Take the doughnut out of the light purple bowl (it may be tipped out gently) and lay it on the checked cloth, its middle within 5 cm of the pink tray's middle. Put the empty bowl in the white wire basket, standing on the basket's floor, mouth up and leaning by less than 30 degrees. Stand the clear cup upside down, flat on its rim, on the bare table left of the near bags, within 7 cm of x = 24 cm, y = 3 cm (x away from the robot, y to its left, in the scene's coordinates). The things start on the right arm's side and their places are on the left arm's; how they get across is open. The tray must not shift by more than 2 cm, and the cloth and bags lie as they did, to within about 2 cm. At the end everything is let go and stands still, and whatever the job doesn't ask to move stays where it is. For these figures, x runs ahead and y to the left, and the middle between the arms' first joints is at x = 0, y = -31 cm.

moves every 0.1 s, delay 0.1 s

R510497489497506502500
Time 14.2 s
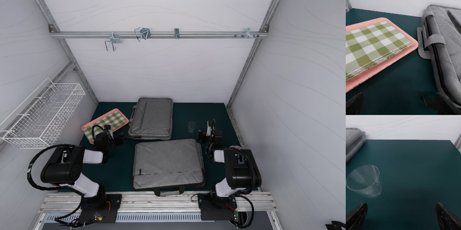C548 R554695389493542591600507505094 L400704385497548587600497506094

R520494477494511505500
R521494475494513505500
R527496470491516506500
R528505466487517507500
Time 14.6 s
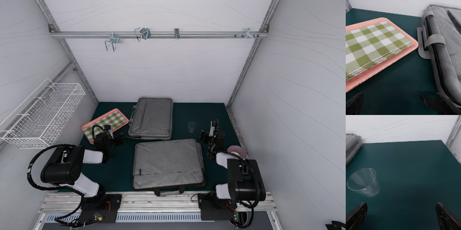C548 R558689385499542591599510496094 L400704385497548587600497506094

R526510467487516507500
R527510464486517507500
R528513462485518508500
R526514465486516507500
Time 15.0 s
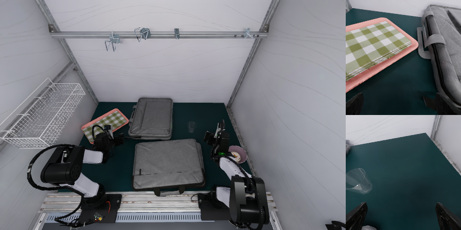C548 R567688376510550586597516479094 L400704385497548587600497506094

R527511464487517507487
R527511463486517508487
R524509468488515507493
R524505468489516507489
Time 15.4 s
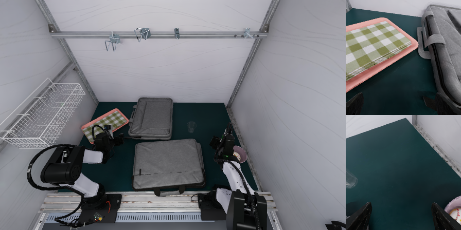C548 R576690366520559578590520462082 L400704385497548587600497506094

R525503467489517507489
R522502471491515506494
R524501469491516506488
R525502466490516507488
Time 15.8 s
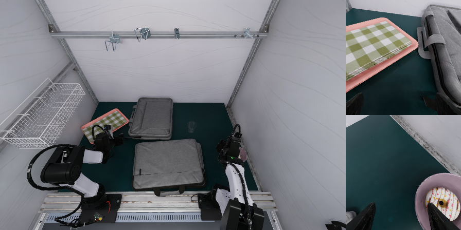C548 R583691357527567569582521447066 L400704385497548587600497506094

R522501471491515506494
R520499471491514507489
R517500472492512507489
R518500471492513507494
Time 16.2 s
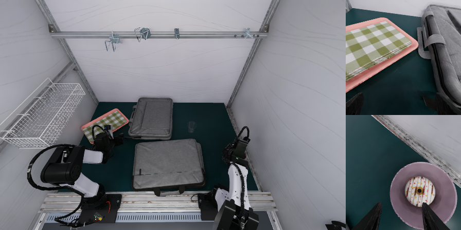C548 R592692349534574558570520432050 L400704385497548587600497506094

R511500480494508505500
R506499484495506504488
R506498486496505504488
R508498486496506504494
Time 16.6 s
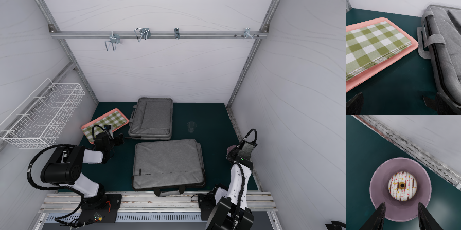C548 R596693342536579550563519425038 L400704385497548587600497506094

R508497488496505503500
R505497491497504503500
R504497492497503502500
R504496492498503502500
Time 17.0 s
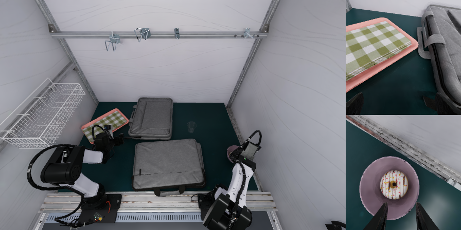C548 R599693339537581545557519420038 L400704385497548587600497506094

R505496492498503502500
R505496493498502502500
R503496495
R500496498
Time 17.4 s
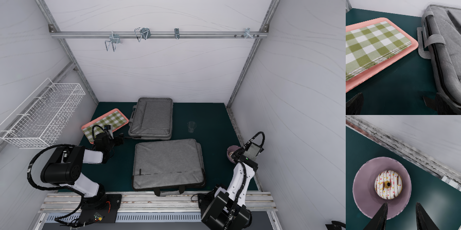C548 R601694337537583542553518417038 L400704385497548587600497506094

R499496499
R499495500
R499495500
R500495500
R500495500
R500495500
R500495500
R500495500
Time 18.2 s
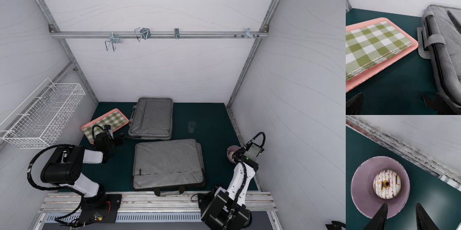C548 R601694337537583542554518418038 L400704385497548587600497506094

R500496500
R499498500
hold
hold
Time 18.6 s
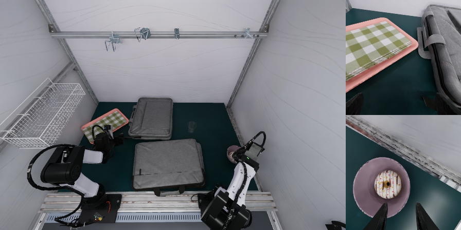C548 R601693337537583542554518418038 L400704385497548587600497506094

hold
hold
R505510504
R511520507
R515528511
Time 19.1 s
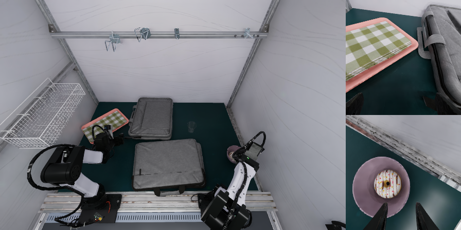C548 R602694338537583542554518418038 L400704385497548587600497506094

R516534511
R514530511
R514522512503499497500
R513514511504499496494
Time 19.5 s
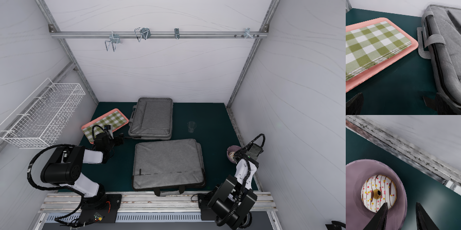C548 R606704340535585540554517417037 L400704385497548587600497506094

R510512509503499497494
R506509505502499498484
R502507502501499499487
R500506500501499499493
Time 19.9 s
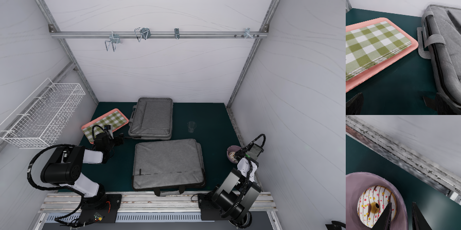C548 R608705342536583542554518418021 L400704385497548587600497506094

R499506498
R498507498
R497507497
R497508497499500501489
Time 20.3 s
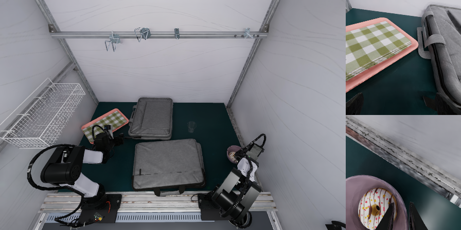C548 R609705343537583543555518418020 L400704385497548587600497506094

R497508497499500501489
R497508497499500501495
R497508497
R497508497
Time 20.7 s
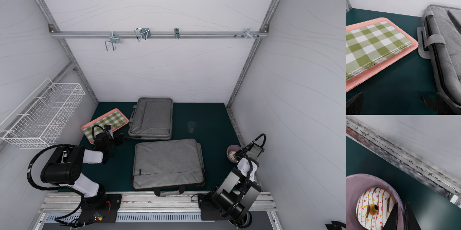C548 R609705343537583543555518418010 L400704385497548587600497506094

R497507497
R497507497499500501490
R496507497499500501490
R496507497499500501492
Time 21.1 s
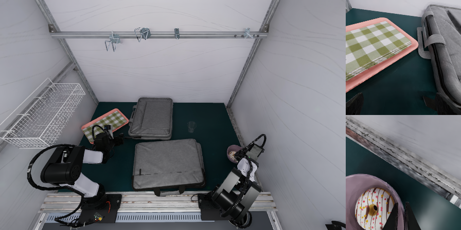C548 R609705343537582543555518418009 L400704385497548587600497506094

R497506497499500501492
R497507496499500501492
R497491496
R497477497
R497471497
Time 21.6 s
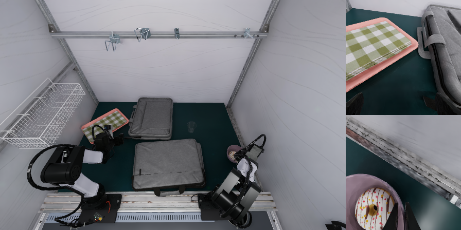C548 R608705342536583542555518418009 L400704385497548587600497506094

R497458501
R495452503500499500492
R495461501
R484467506500495501492
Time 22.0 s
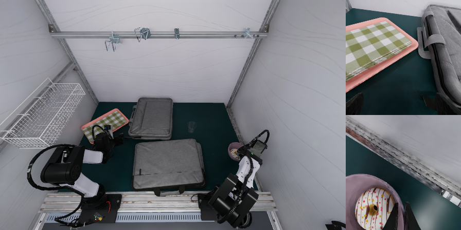C548 R608692343536582543556518419009 L400704385497548587600497506094

R473473509499492501492
R474477509499493501492
R474476512501493500492
R472479514501493499492
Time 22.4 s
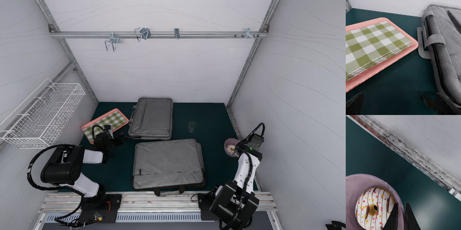C548 R599687347529584546565518426009 L400704385497548587600497506094

R468480516501491499492
R466478518502491499492
R468477518503492498492
R468477519503492498492
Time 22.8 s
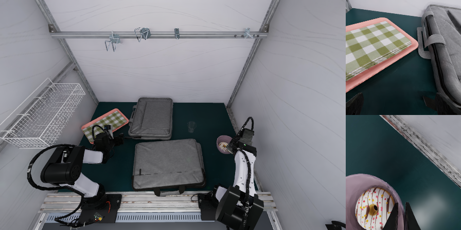C548 R587685353523584549574517435009 L400704385497548587600497506094

R468478519502492499492
R469478520502492499492
R470480520502492499492
R468482519502491499492 L502486500499502500500
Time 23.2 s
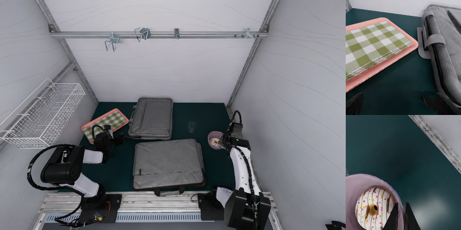C548 R575681360515584552583518447009 L400704385497548587600497506094

R467483520502491499492 L504471500498503500500
R468484521502491499492 L505458501498504500500
R468486522503491499492 L509452504498506499500
R467487522503491499492 L512462501495507499500
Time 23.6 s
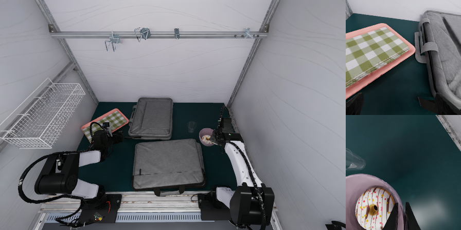C548 R561680366507585552590517460009 L401691387499547588600496503094

R467487523504491499492 L515474498491507499500
R466485527505490500492 L521481498490508500491
R465484529506490500492 L528481500491509500491
R465484529506490500492 L530481501492509500495
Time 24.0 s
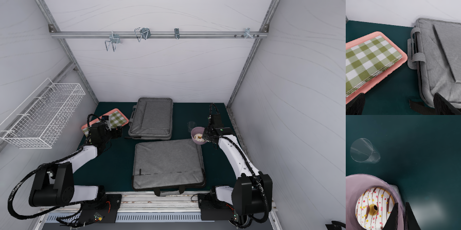C548 R549681372500586551595516472009 L407684388506554584600495496086

R462485529506489500492 L533483502493509500491
R462485529506488501492 L535484504493509499491
R462485528506488501492 L535486505493508499495
R460484528505487501492 L534489506493507499491
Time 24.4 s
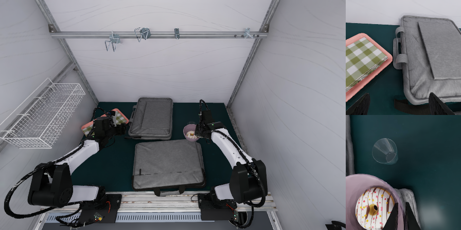C548 R538681379494586551597516484009 L419679390515558580599495486076

R458485528505486501492 L535491506492507499491
R458485528505486502492 L534492506492507499495
R458487527505486502492 L534490507493506499491
R457487527505486502492 L534489507493506499491
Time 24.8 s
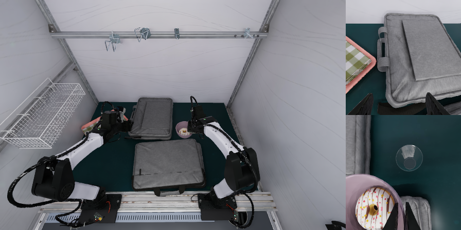C548 R527681385488586550599516497009 L429676392521562576597493479066

R457486526505486502492 L533489506493506499495
R457486526504485502492 L533489507493506499491
R456486526504485502492 L534490506492507499491
R457487525504485502492 L534491505492507499495
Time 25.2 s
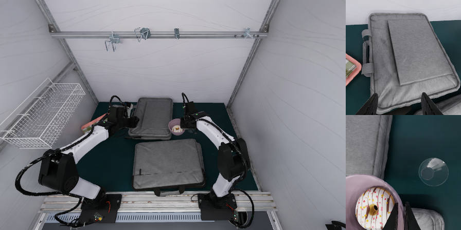C548 R514680393480585549598517511009 L440672395527566570596491472053

R457489522503484501492 L535491505492507499491
R458491520502484501492 L535491504492507499491
R460491518501485501492 L534491503493507499495
R470492511501489501492 L524495501494505499500
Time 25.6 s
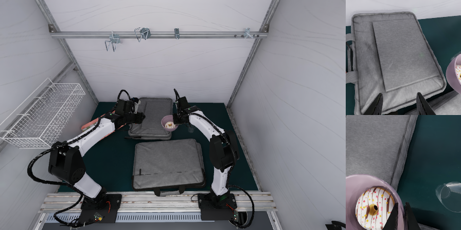C548 R502679401472584547595517525009 L451669398532569565593489465045

R475493508500490501492 L520497499494505499491
R478493506500491500492 L517497500494504499491
R478492508501492501492 L519495501495504499495
R480493506501493501492 L518495501496504499500
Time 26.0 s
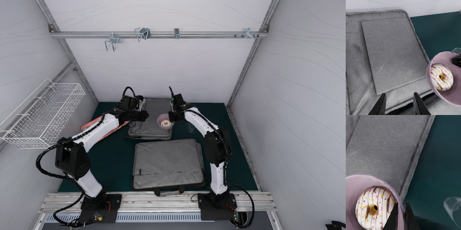C548 R495679404468583545593517533009 L457668399535572560592487462036

R483494503500494500492 L515496499496504499500
R485493504500494500492 L512498500497503499500
R486493504500495501492 L511498500497503499500
R486494503500495501492 L512497500497503499500
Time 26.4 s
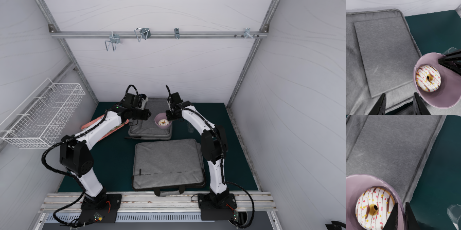C548 R492679406467584543591517537009 L460667399537573558591486460036

R486495502500495501492 L512496500497503499500
R487494502500496501492 L511496500498502499500
R489494500500496501492 L509498499
R492494499 L507499499
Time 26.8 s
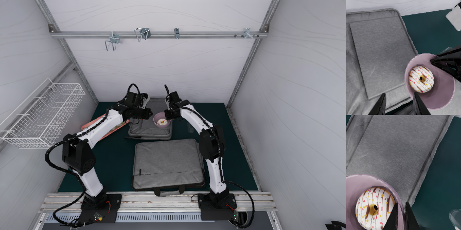C548 R489679407465584542590517540009 L462666400538574556590485459036

R494494499 L505499500
R494494499 L504498500
R494493500 L504498501
R494493500 L504498501
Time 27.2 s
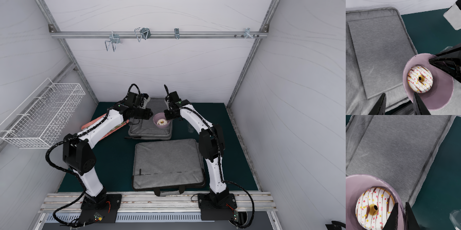C548 R489679407465584541590517540009 L462667399538574556590485459036

R494493500 L504498501
R494494500 L504498501
R494494500 L504498501
R494494500 L504498500
R494494500 L503499499
R494494500 L502499499
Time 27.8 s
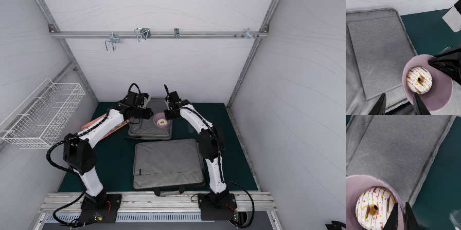C548 R489679407465584541590517540009 L463666400538574555590484459036

R495495500
R497497500
hold
hold
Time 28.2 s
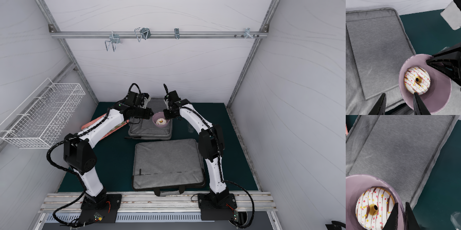C548 R488678407464583541589518542009 L463666399539574555590484459036

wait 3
L504510505
L509521510499500500500
L513530514
L515533516499500499500
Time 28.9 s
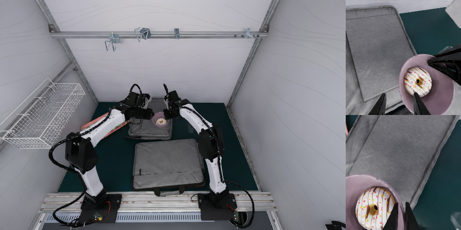C548 R488678407464584541589518542009 L465671401538576553590484459036

L514527516
L512524516
L510518514502500498493
L508514512502500499493
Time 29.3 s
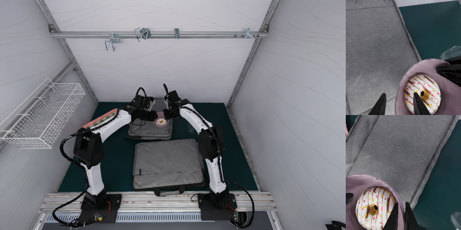C548 R488678407464584541589518542009 L469680405539576552589483459034

L505508508502500499486
L503503505502499499489
R500497500 L500501504502499499494
R500497500 L499501504
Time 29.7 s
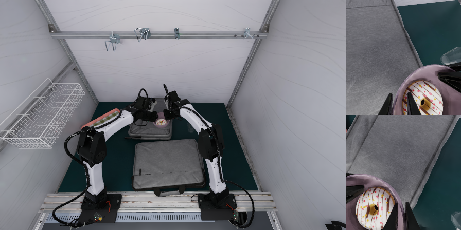C548 R488678407464584541589518542009 L471681406540576552589482458020

R500497500 L499501504
R500497500 L499502503
R500497500 L499502503501499500489
R500497500 L498502503501499500489
R500497500 L499502503501500500493
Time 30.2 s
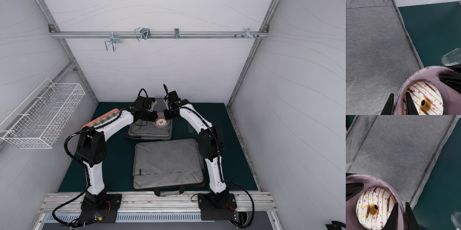C548 R488679406464584540589518542009 L470682407538576553590482461012

R499496501
R499496501
R499496501
R499496501 L501499501502502500488
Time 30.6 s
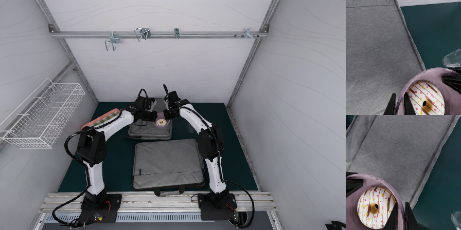C548 R488679406464584540589518542009 L470682407538576553590482461011

R499496501 L501499501502502500488
R499496501 L502499501502502500489
R499496501 L501499501502502500489
R499497501 L501499501502502500490
R500496501502501501520
R500496501502501501520
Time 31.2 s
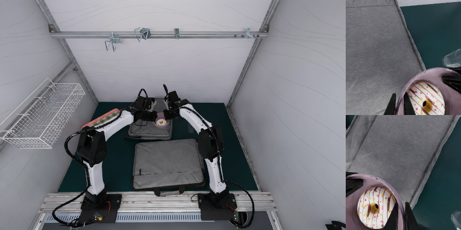C548 R488679406464584540589518542011 L470682407538576553590482460011

R500497501501501500516
R501499498
R502500497
R502500497
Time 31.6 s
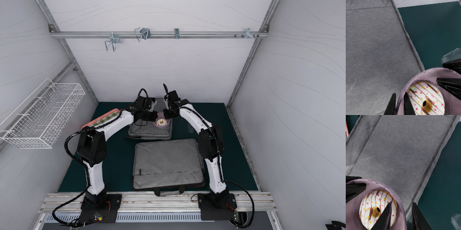C548 R487677407463583542589518542027 L471682407540575553589482458011

R507489491 L499501500
R513478485
R521471481500501499500 L497501501
R527465479502502499500 L495501501
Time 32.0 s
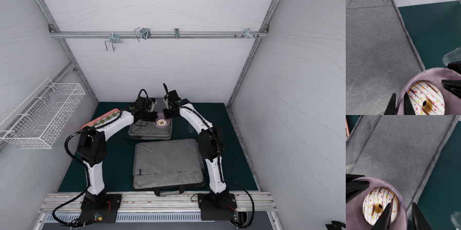C548 R488674405463583542589518542027 L470682407540575553589482458011

R538475481504504498528 L485500503501499503490
R548494483504507495528 L475499504501499505490
R543509489502507494514 L473496505501499505490
R541515496505507494528 L464495506501498507490
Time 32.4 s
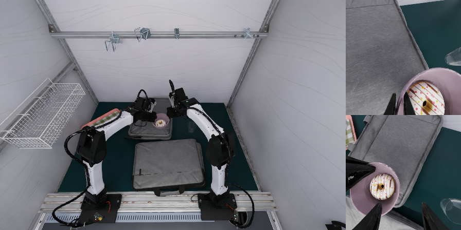C548 R499666399465581547591517538055 L466684409537576553590485458011

R540516500508507495528 L459494504501499509490
R545516498509508495515 L454493503501499510490
R545513502510508495512 L449491503501499511490
R542513504511508496512 L448488502502499512490
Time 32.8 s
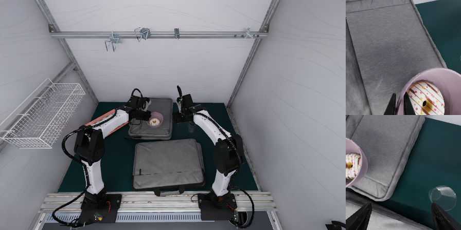C548 R510672397472580553594512532087 L454685412531578554591492459011

R539518503511507496507 L449486501502499512490
R537526502509506496500 L450483501503499512490
R534529503509505496500 L450482502503499512490
R532529504509505496500 L450481502504499512490
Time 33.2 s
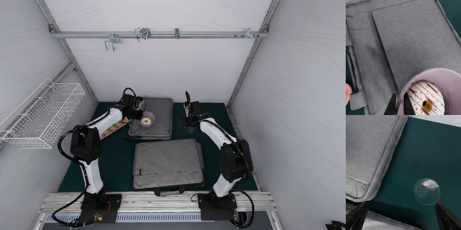C548 R522681396477576561596507526094 L438686415522581555591502459011

R531530503509505496500 L449480503504499512490
R532529502509505496500 L449478504504500512490
R531527503509505496500 L450477504504500512490
R523516503508504497500 L450476505504500512490
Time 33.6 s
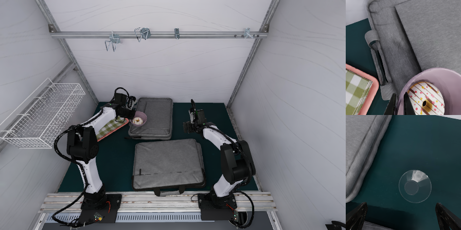C548 R530691395482574565597504523094 L424686417515581556591511460011

R514505504507502498500 L451477505504499512490
R507498504505501498500 L451480505504499512490
R506500501503501498500 L451483504503499513490
R507503498 L450485505502499514490
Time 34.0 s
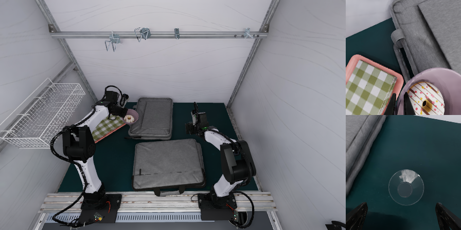C548 R532691397482570569598503522094 L408682420506580560589523461011

R507504497 L454486505502499514490
R507505496 L454488505502499518490
R507505496 L454493504501499521490
R507505496 L454493505501499526490
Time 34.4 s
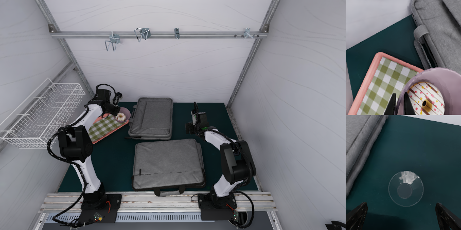C548 R532692397483570569598503522094 L397679421495578562585535462011

R505503498 L454491506502499528490
R504502498 L454489507503499530490
R504502498 L454488507504499531490
R504502498 L452494505503498532490
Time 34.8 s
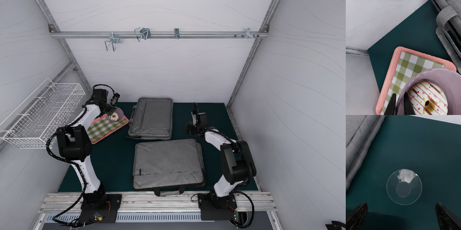C548 R532692397483570569598502522094 L384677423475572565570560461011

R503502498 L452496503503497532490
R503503498 L452497504504497532490
R503503498 L452496505506497532490
R503503498 L454496506507497531490
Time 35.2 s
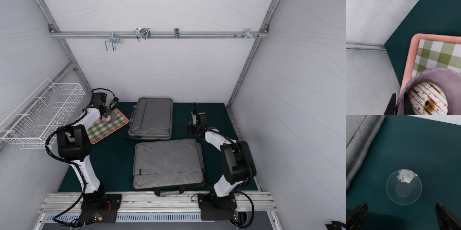C548 R533692397483570569598502521094 L374681424459563566553575461011

R503503498 L455495507507497531490
R503503498 L460495508507497530490
R503502498 L465496508507497530490
R502501499 L472497506507497528490
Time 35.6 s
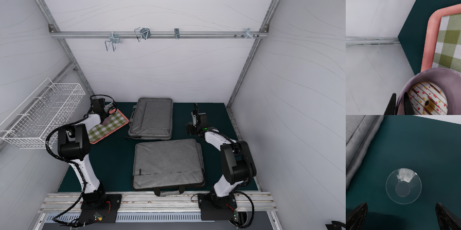C548 R533692396484571569598501521094 L363685425444546569527589463011

L476495505507497526490
L484491503508497524490
L489488502508496523490
L496487500508496521490
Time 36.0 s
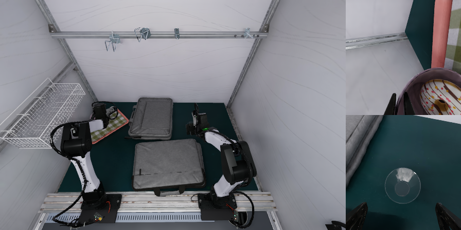C548 R533692396484571569598501521094 L360687426437532571509593465011

L500487500507496520490
L505488499507496519490
L507489499506497518490
L506491498506497517490
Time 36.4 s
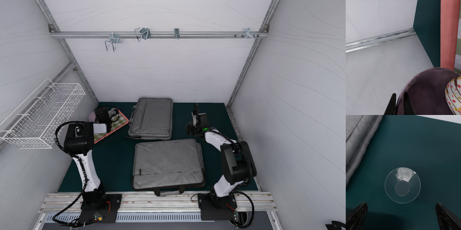C548 R533692396484571569598501521094 L362686426433516572489594469011

L505491497506496516490
L502490497506496515490
L501490497506496514490
L494488498505497512490
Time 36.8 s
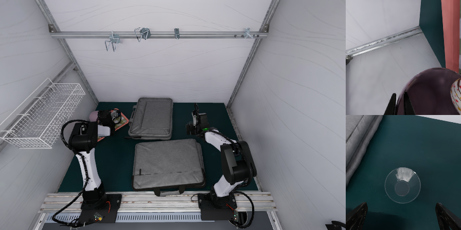C548 R533692396484571569598501521094 L364686426431505573477593471010

L490488498504497509490
L489489498504497506490
L489490499503498504490
L487493499502498502490
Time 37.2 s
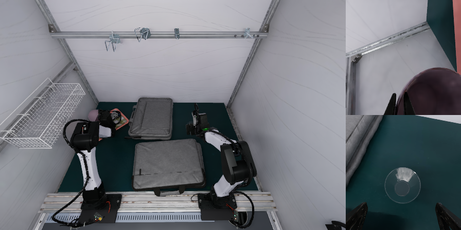C548 R533692396484571569598501521094 L363683426431498572470592473010

L486494500502498502490
L487494501
L488493502503499501490
L491494503
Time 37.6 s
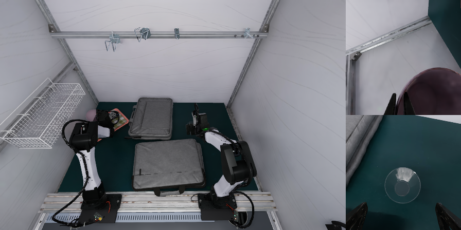C548 R533692396484571569598501521094 L360683425430497571468591472010

L494494503
L496494504
L497494503
L496494503
L496495503
L496495503
L496495503
L496494503
L496494503
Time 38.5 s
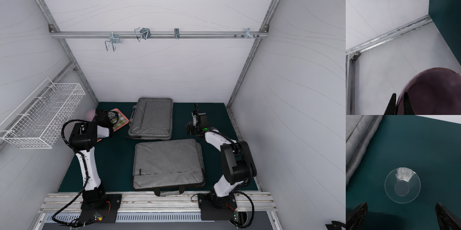C548 R533692396484571569598501521094 L359683426430497571468591473010

L497495502
L497497501
L497497501
L497497501
L497497501
L497497501
L497497501
L497498501
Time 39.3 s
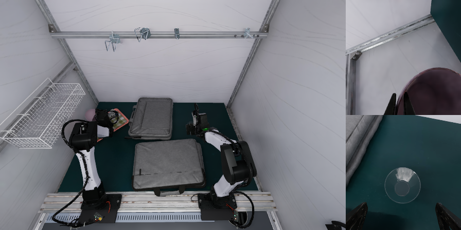C548 R533692396484571569598501521094 L359682426430496571468591474010

L498498500
hold
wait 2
L506492496502501492490
L512484492504503484490
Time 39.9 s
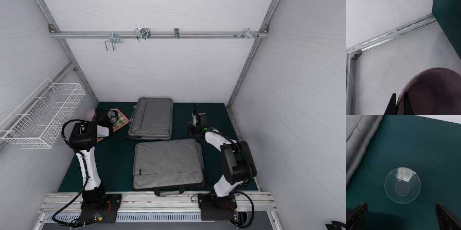C548 R533692396484571569598501521094 L358682426430496571469592475010

L518476489505505478490
L521466485507506475490
L527465484508507473490
L530475482506508472490
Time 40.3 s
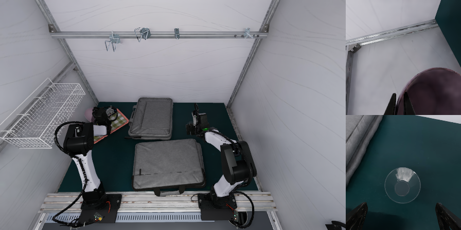C548 R533692396484571569598501521094 L361671423432503573488598484010

L533486477503508471490
L534492473501508470490
L536492469501508470490
L536490466502507471490
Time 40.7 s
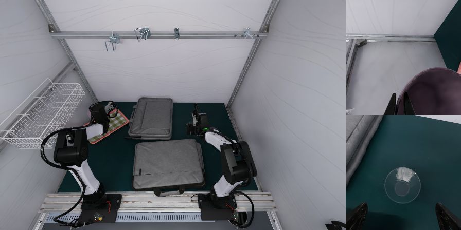C548 R533692396484571569598501521094 L370664417440515579513599491010

L527497473500505478490
L527498473500505478490
L529498471500506477490
L525501474499505482490
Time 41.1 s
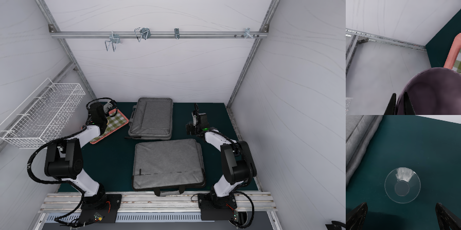C548 R533692396484571569598501521094 L376660410448523582533594494010

L528492471502505480490
L530491470502506478490
L525497473500505482490
L526492471501504480490
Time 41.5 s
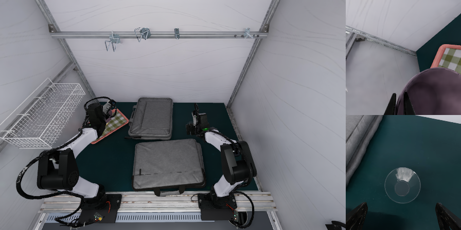C548 R533692396484571569598501521094 L384653403457527586551586498010

L526492470501504478490
L524486468502501475490
L520476467504498474490
L512468470504494474490
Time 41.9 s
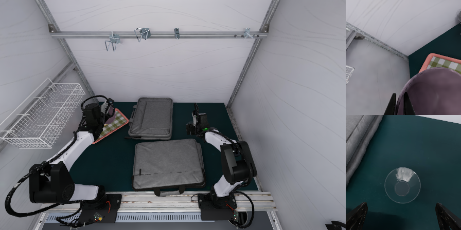C548 R533692396484571569598501521094 L389649396464532588566575501010

L506461473505491474490
L502459474505489474490
L501461472504487474490
L500464470502486474490
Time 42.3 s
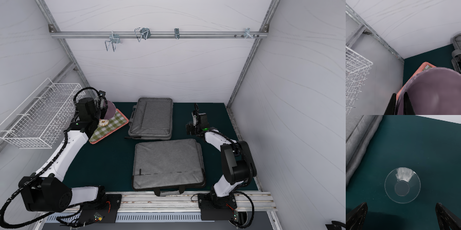C548 R533692396484571569598501521094 L391632392465533588584553514010

L498464468502485475490
L495466468502485475490
L493470469501484476490
L486474469500483477490
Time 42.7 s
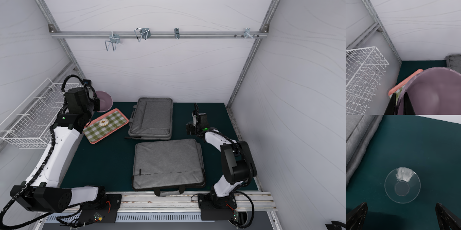C548 R533692396484571569598501521094 L389614385462533586591529529010

L480477469499481479490
L471478467498479481490
L463476465498477483490
L459484465498478486490
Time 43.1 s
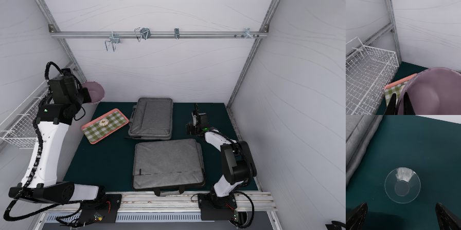C548 R533692396484571569598501521094 L381600379453535581588509547010

L459493466496481488490
L467503470494485491490
L467507475494488493490
L467511477494490494490
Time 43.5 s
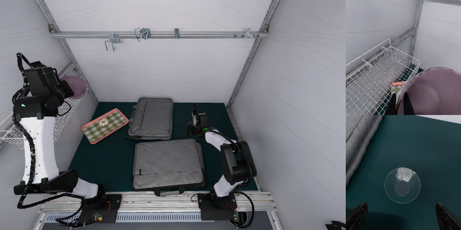C548 R533692396484571569598501521094 L369595372444538574580501560010

L465512478495491495490
L465509480496493496490
L467507482497494496490
L469505484498495497490
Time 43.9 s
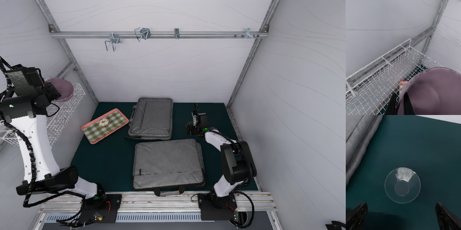C548 R533692396484571569598501521094 L355597366436541565571498570010

L481506488497498497490
L486506490497499498490
L488504491497500498490
L487504490497499499490
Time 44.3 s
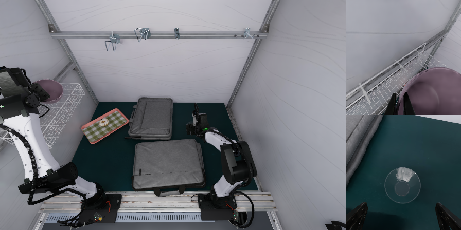C548 R533692396484571569598501521094 L346597363434542562567496574010

L489504491497499499490
L493505493497500499490
L495504494497500499490
L495504494497500499490
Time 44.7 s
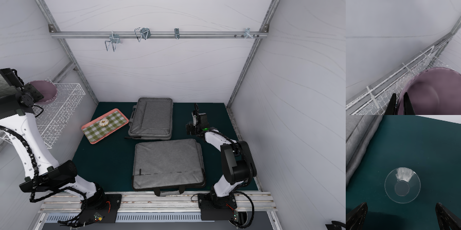C548 R533692396484571569598501521094 L341597361433543560565496576010

L496504493497500499490
L496505493497500499490
L497505493497500499490
L499504494497500499490
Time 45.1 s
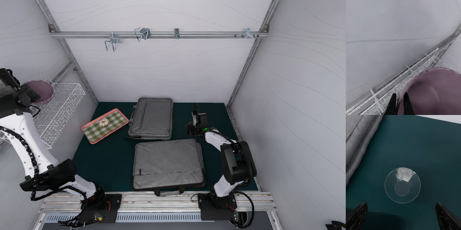C548 R533692396484571569598501521094 L339597360432543559564495577010

L501504496497500499490
L503504496497501499490
L504505496496501499490
L504506495496501499490
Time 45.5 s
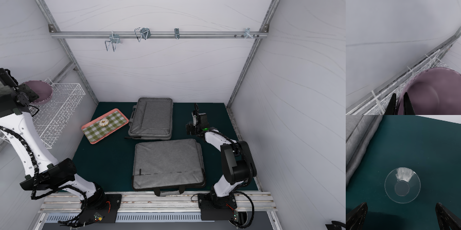C548 R533692396484571569598501521094 L338597360432542559564495577010

L504505495496501499490
L504506495496501499490
L504506495496501499490
L504506495497501499490
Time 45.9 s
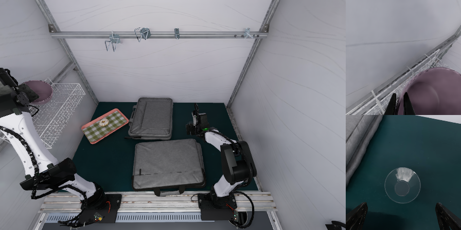C548 R533692396484571569598501521094 L338597360432543559564495577010

L504506495497500499490
L504506495496500499490
L504506495497500499490
L504506496497501499490
R499507509 L503520498493501494490
R497514517 L503533500489502490490
R496520523 L502545501485501486490
R495523527 L502550501484502484490
R495517526 L504549499485501483490
R495511525503500501500 L507546496486501484490
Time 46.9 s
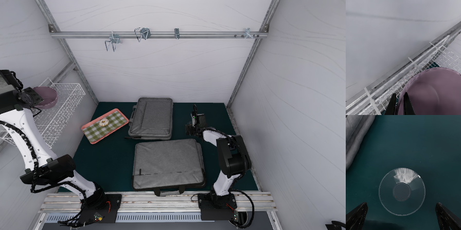C548 R532701401485573567598501521094 L336611363440560553565497576010

R495508523504500501500 L509539494488501486490
R495509520503500501500 L509535493489501487490
R496508517 L508531492491501489490
R497506515 L507529493492500491490
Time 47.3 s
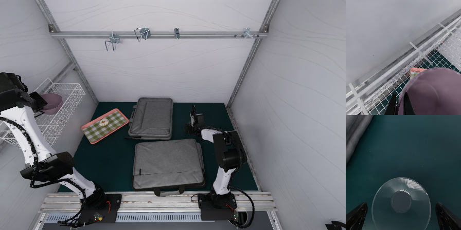C548 R532704405485572568598501521094 L337619363447569549565497576010

R497503513502500500482 L506523493494500493490
R497501511502500500482 L507514493496500495490
R498501509501500500490 L507505492498500497490
R498501508 L507504492498500498490
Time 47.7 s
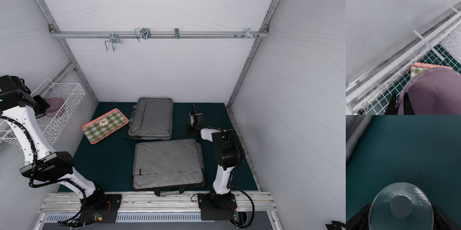C548 R532704406485571569598501521077 L337623364449572547565496576010

R498502507 L507504492498500498490
R498503507 L506504492498500498490
R498503506500500500469 L507503492498500498518
R498503506500500500469 L506503491497500498518
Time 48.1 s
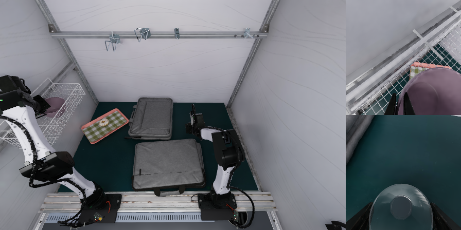C548 R531704406485571569598501521067 L337623364450572547565496576012

R498504506500500500479 L506503491497500498515
R498504506500500500479 L507503491
R498504506500500500479 L507504491497500498500
R498503506 L507504492497500498500
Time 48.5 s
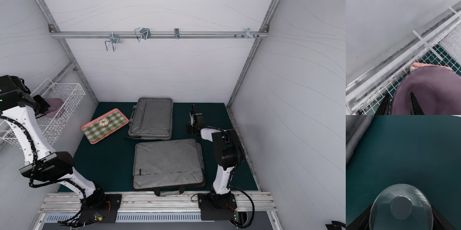C548 R531704407485570569598501521067 L337623364449572548565496576026

R497487506499500504490 L510489488499501504500
R496472504498500507490 L514474485501502509500
R494458502498501511490 L519461483505504514500
R492448499498501514490 L524449481508506518500
R485448495497501518490 L532448484510510518500
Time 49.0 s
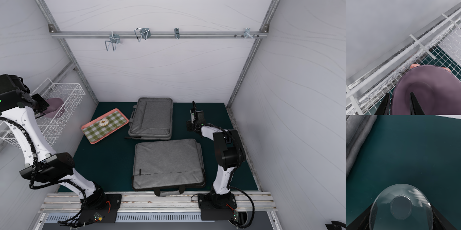C548 R531696408482571568598507519067 L340615362445565553568497574026

R480455492496501521490 L536455488511513516500
R475470488494501524490 L541473495509515510513
R472480485493501526490 L545486501507517505513
R474484487494501522490 L540493504505515502507
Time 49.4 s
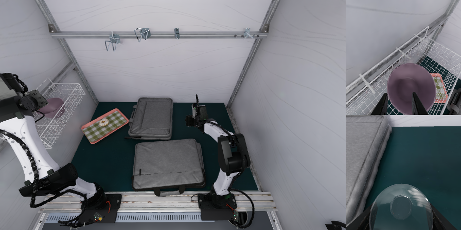C548 R527686407470568567595526516067 L351603360445550567576497564039

R475484488495501521490 L541499504504515498516
R473484487495501521490 L544504503504516496516
R472485486496500522490 L548508502504516494509
R471485486496500523490 L552507501505517493516
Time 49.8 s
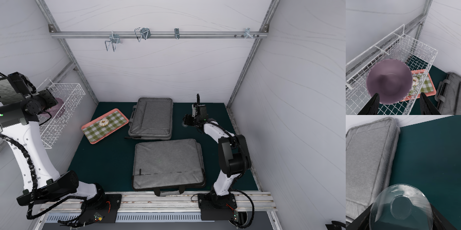C548 R521684404459565564588546511067 L365604363460549578586492550058

R471483487497500523490 L552505500506516492516
R471480489498500523490 L550506501506516492509
R470478490499500523490 L548511501505515491510
R470477490499501523490 L547514501504514490510
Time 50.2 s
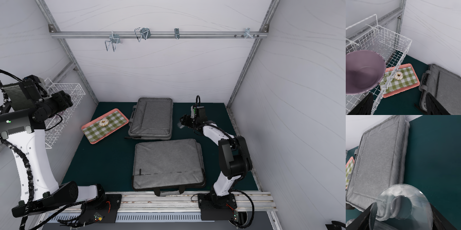C548 R516682401450560563580560506067 L378606365475547585592484536074

R471478490499500523490 L545515501504513489505
R472478490499500523490 L543518501504512488500
R472477490499500523490 L541522501504511488500
R472477490499501523490 L540523501503510488500
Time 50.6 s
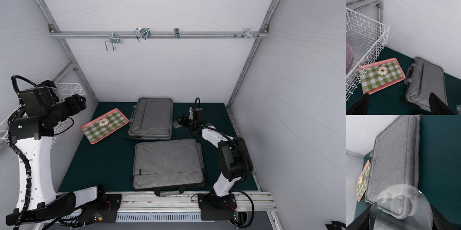C548 R509681398441552562567574502067 L392613367491547588593473524079

R471477490499500523490 L539523501503510487500
R472478490499501523490 L538522501503509487500
R473478490500501523490 L537523501503509487500
R472480490500501523490 L539522501504510487500
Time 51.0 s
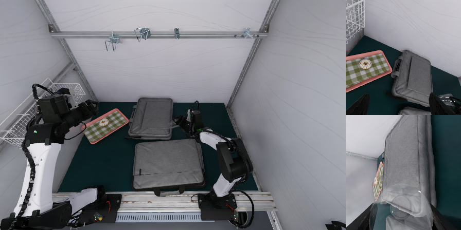C548 R503679396434543562552585496067 L404622369506547588591462514079

R472480490500501524490 L538522501504510486500
R472479491500501524490 L538521501504510487500
R473482492500501524490 L538521501504509486500
R473485492499501523490 L539521501504510486500
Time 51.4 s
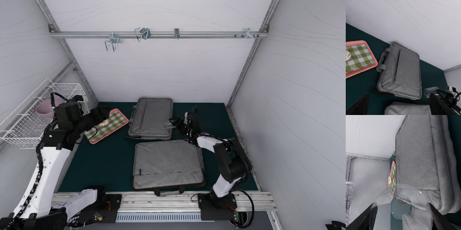C548 R495677392428530562534594494067 L415632370520544587586450505079

R474489493499501522490 L537521500504509486500
R474492492498502523490 L537520501503509485500
R473491491498503525490 L537519501502509484500
R478489493498503522490 L531514500501507486500
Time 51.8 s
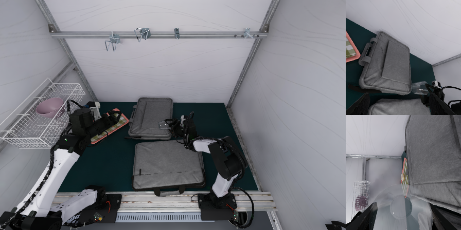C548 R486678388423517562513599489067 L428642372536540585578437497079

R487487497500503516490 L529514500497505484500
R495485501502503511490 L529516501493504481500
R499488502503502507490 L530522501489503479500
R499495500502501504490 L530528501485503478500
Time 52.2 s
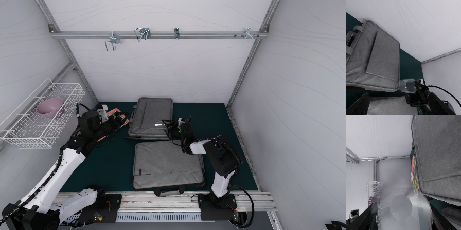C548 R484675388423509564503599489067 L436646373544537582567426498079

R498499499 L529527499483502477500
R498501499 L528525499483502477500
R498502499 L529525498483502477500
R498502499 L529526498483502477500
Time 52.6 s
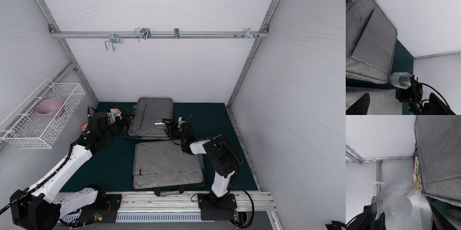C548 R484674388424508564502599489067 L445655375554539574547413512079

R498502498 L529527498482502476500
R498502498 L529526498482502476500
R498502498 L529524498482502476500
R498502498 L530523498483502476500
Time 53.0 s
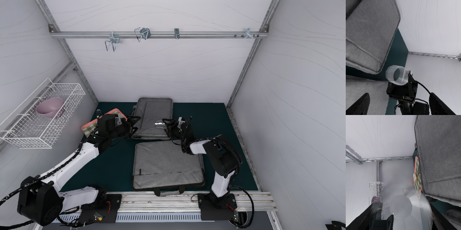C548 R484674388424508564501599489067 L454663376564539567527408527079

R498502498 L528521497484502477500
R498502499 L525518496486502480500
R498501499 L521514496488502483500
L514507495492502488500
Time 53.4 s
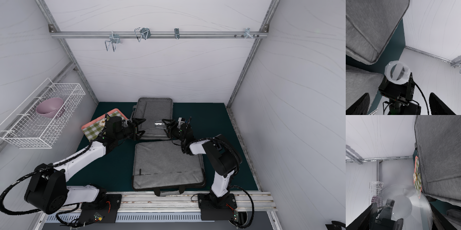C548 R484674388423508564501599489067 L460668376570535562511409539079

L512508495493502490500
L511509494493502491500
L511513494493502492500
L511515493493503493500
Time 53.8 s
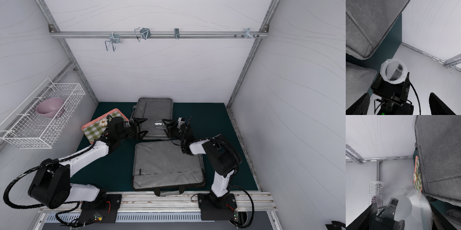C548 R484674388423507564501599490067 L463669377573531561502410543079

L511513493493503494500
L511512493493503494500
L510511492494502495500
L507510492495502497500
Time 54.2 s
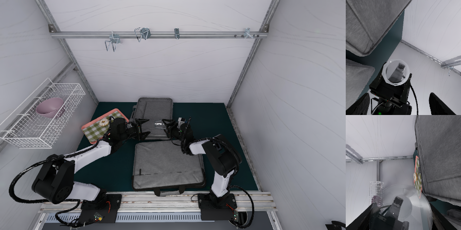C548 R484674388423507564501599490067 L466671378576529559497412547079

L505510491496502498500
L503509492497502500500
L503510492497502500500
L503510492497502501500
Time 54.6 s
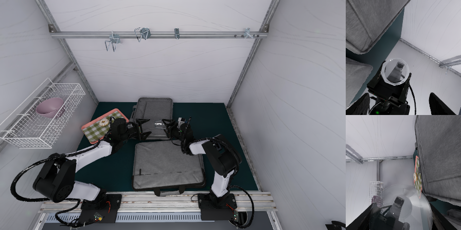C548 R484674388423507564501599490067 L466670378576527559495412548079

L502511492497502501500
L502511491496502501500
L502511491496502501500
L502511491496502501500
L502511492497502501500
L502511492497501502500
L502511492497501502500
L502512492496501502500
L501512492496501502500
L501512492497501502500
L508515500497500501500
L516518508497498501500
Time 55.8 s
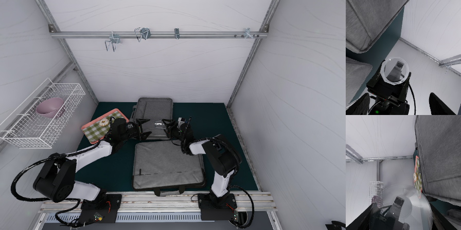C548 R484674388423507564501599490067 L468671378577527558495413548079

L522520514497497501500
L523513519498495501500
L520503521501495500500
L518500520502495499500
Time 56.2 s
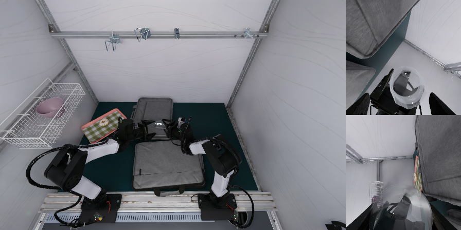C548 R484674388423507564501599490067 L475677383576530558495414551079

L514502515501496500492
L511503511500497500492
L506501506500498500486
L504500503501498500490
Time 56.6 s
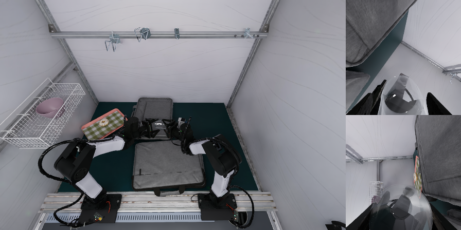C548 R484674388423507564501599490067 L478678387575528560493414550065

L502500500500499501494
L502501499
L502502498
L502502498
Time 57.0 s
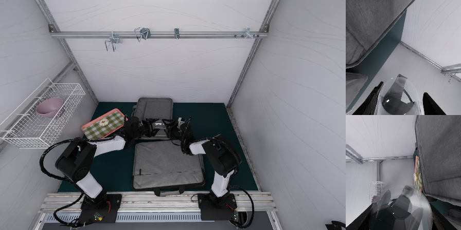C548 R484674388423507564501599490067 L478677387575528560492413550062

L502502498499499502467
L502503498499499502467
L501502498500499501474
L501502498500499501474
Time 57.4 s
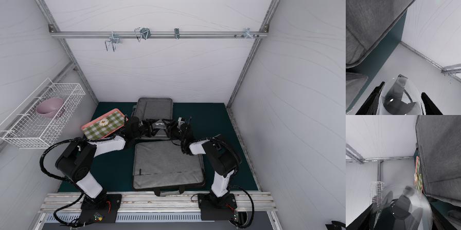C548 R484674388424507564500600490067 L479678387575528560492414550057

R500502500 L501502498500499501474
R500502500499499499528 L501502498
R500502500499499499528 L501502498
R500502500499500499522 L501502498
L501502498
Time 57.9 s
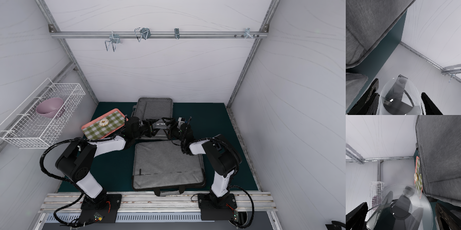C548 R484674388424507564500600490094 L479678387574528561492413549057

hold
hold
R511501492 L485502494500502506490
R522500484 L471502490500504512490
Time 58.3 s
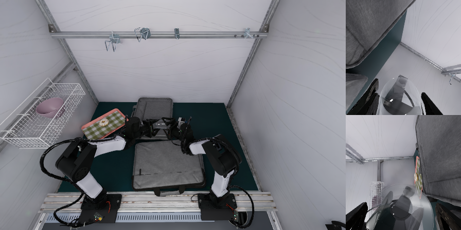C548 R485675387424508564501599489094 L478679387574530561494413549057

R524498483 L469502487500504513490
R529490483 L463498484502505515490
R532488482503499501500 L463500479502508518490
R527493484 L469505480500508516490
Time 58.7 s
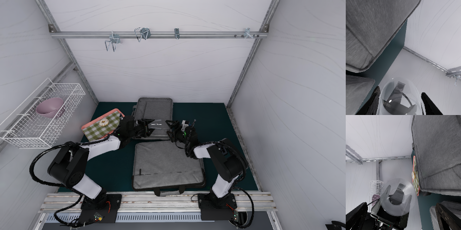C548 R494675381424509565501599487094 L466677385569537561506412547057

R529492486 L468507478499508518490
R532492487502498500500 L469509475499509519490
R531494488 L473508476499509517490
R534495490502498500500 L472505476500509518490
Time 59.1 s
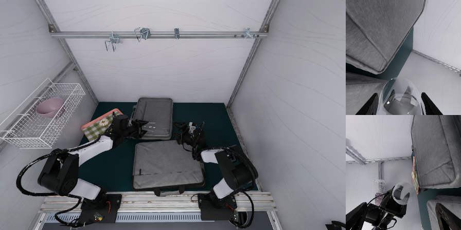C548 R504674378425508566500599488094 L457678382565547559521413546057

R534497491502496500500 L473506475500509519490
R534500490501496499500 L474504476500509518490
R522498492501496499500 L469502475501509521490
R506496492502495499500 L464501474502510524490
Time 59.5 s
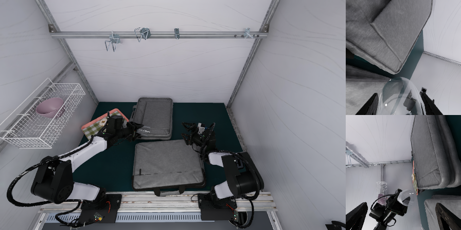C548 R516673378426507567499599489094 L448681376559559555541419543057

R497498492501495499500 L459500472502510526490
R498499495501497499500 L456501471503510528490
R500499496 L456503470502510529490
R500499497 L456505469501510529490
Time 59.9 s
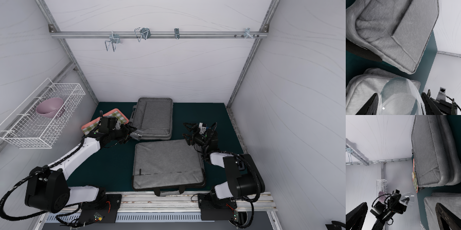C548 R515673377424507565499599488094 L437681371548569554560429537057

R501499497 L456505469501510530490
R501499498 L455504469501510530490
R501499498 L455503469501510530490
R501498498 L454505468501510530490
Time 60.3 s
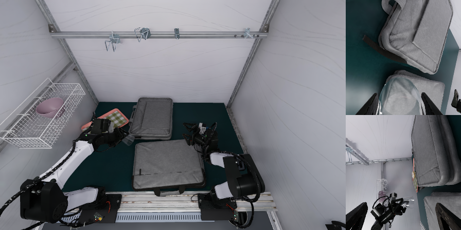C548 R515673377424507564499599488094 L423682364532578554579447529057

R501498498 L456512468500510529490
R501499498 L457519468499509528490
R501498498 L462531469497509526490
R501499498 L465536472497508524490
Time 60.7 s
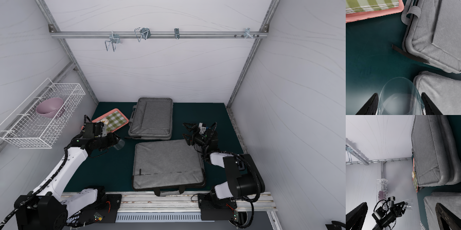C548 R515673377424507564499599488094 L410685358515582556592468522057

R501499498 L476528480498507518490
R501498498 L477526485501506517490
R501498498 L477523490503506517490
R501499498 L479521491503505515490
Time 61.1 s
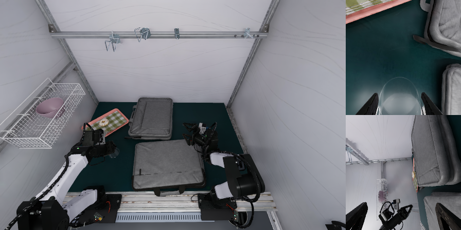C548 R515673377424507564499599488094 L403696352504585553597485517057

R501499498 L480520493503505514490
R501498498 L483516496503504512490
R501499498 L484516496503504511490
R501499498 L489509497503503508490
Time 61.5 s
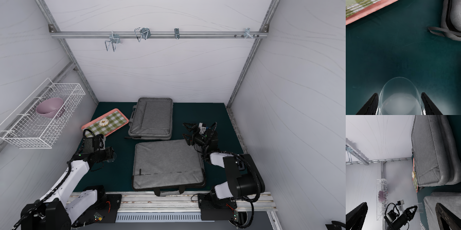C548 R515673377424507564499599488094 L398704349496584554599497513057

R501498498 L492507499503502506490
R501498498 L494506500503502504490
R501498498 L495508500502501503490
R501498498 L495507499
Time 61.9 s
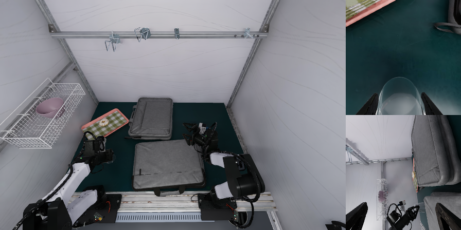C548 R515673377424507564499599488094 L397706349494583556599499512057

R501498498 L497507499
R501499498 L497509499
L497511498
L498511498
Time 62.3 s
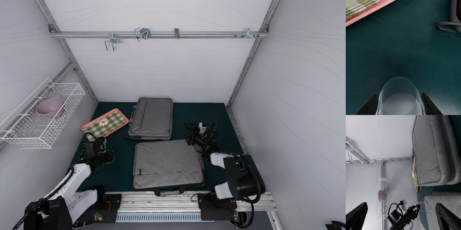C548 R515672376423507564500599490094 L396708350493582557599500511057

L498508498
L498508495
L498508493497500501490
L499508492496500501490
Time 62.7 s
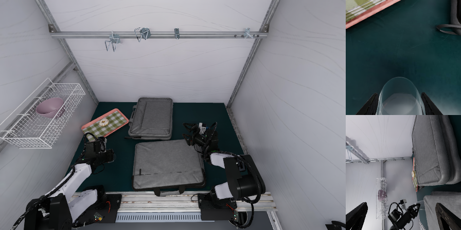C548 R515673376423507564500599490094 L396708352493580559599500512057

L499508492496500500490
L499508492496500500490
L498508492496500500490
L499508491496500500490
L499508491496500500490
L499508491496500500490
L499508491495500500490
L499508491495500500490
L499508491496500500490
L499508491496500500530
L499508491496500500530
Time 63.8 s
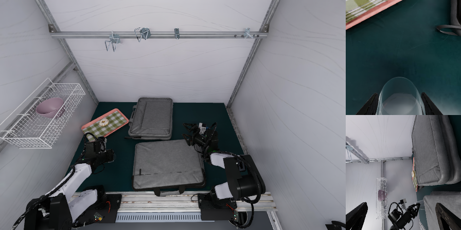C548 R515673376423507564500599490094 L396709351493581559599500512072

L499507492496500500524
L499505493496500500500
L500504494497500500500
L500504494497500500500
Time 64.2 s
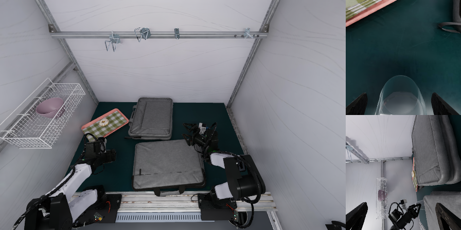C548 R515673376423507564500599490094 L396709351493581558599500512085

L500504494497500500500
L501492489497500500500
L502481483497500500500
L502469481
L502461482
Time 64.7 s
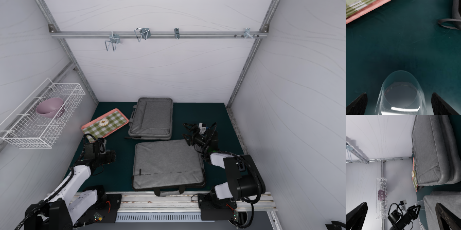C548 R515673376423507564500599490094 L396703348492580559599501512085

L502463483496500500500
L502466481494500500500
L502467483494500499500
L502465484494500499500
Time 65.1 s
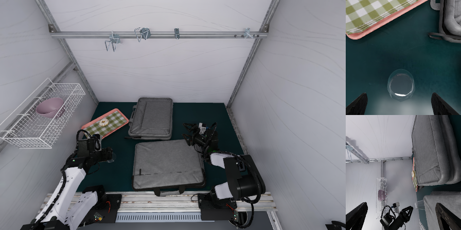C548 R515673376423507564500599490094 L396691347492580559599501512085

L502477487495501499500
L502489488495501499500
L502501489495500499500
L502501491496500499500
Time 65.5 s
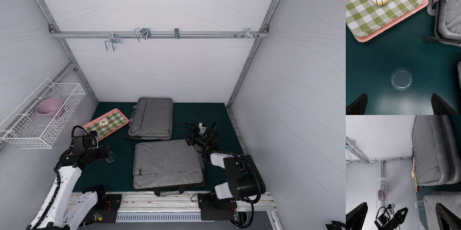C548 R515673376423507564500599490094 L396686345492582557599501512085

L502499494
L502498496
L501497497
L501497497
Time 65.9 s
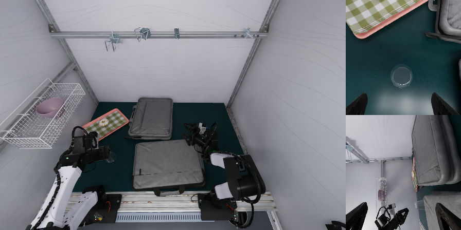C548 R515673376423507564500599490094 L396686344492582556599501512085

L501497497
L501497497
L501497497
L501497497
L501497497
L501497497
L501497497
L501497497
L501497497
L501497497
L501497497
L501497497
L502497497
L501497497
L501497497
L500496498
L501496499
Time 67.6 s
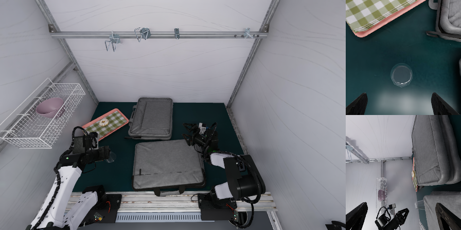C548 R515673376423507564500599490094 L396687343492583556599501512085

done
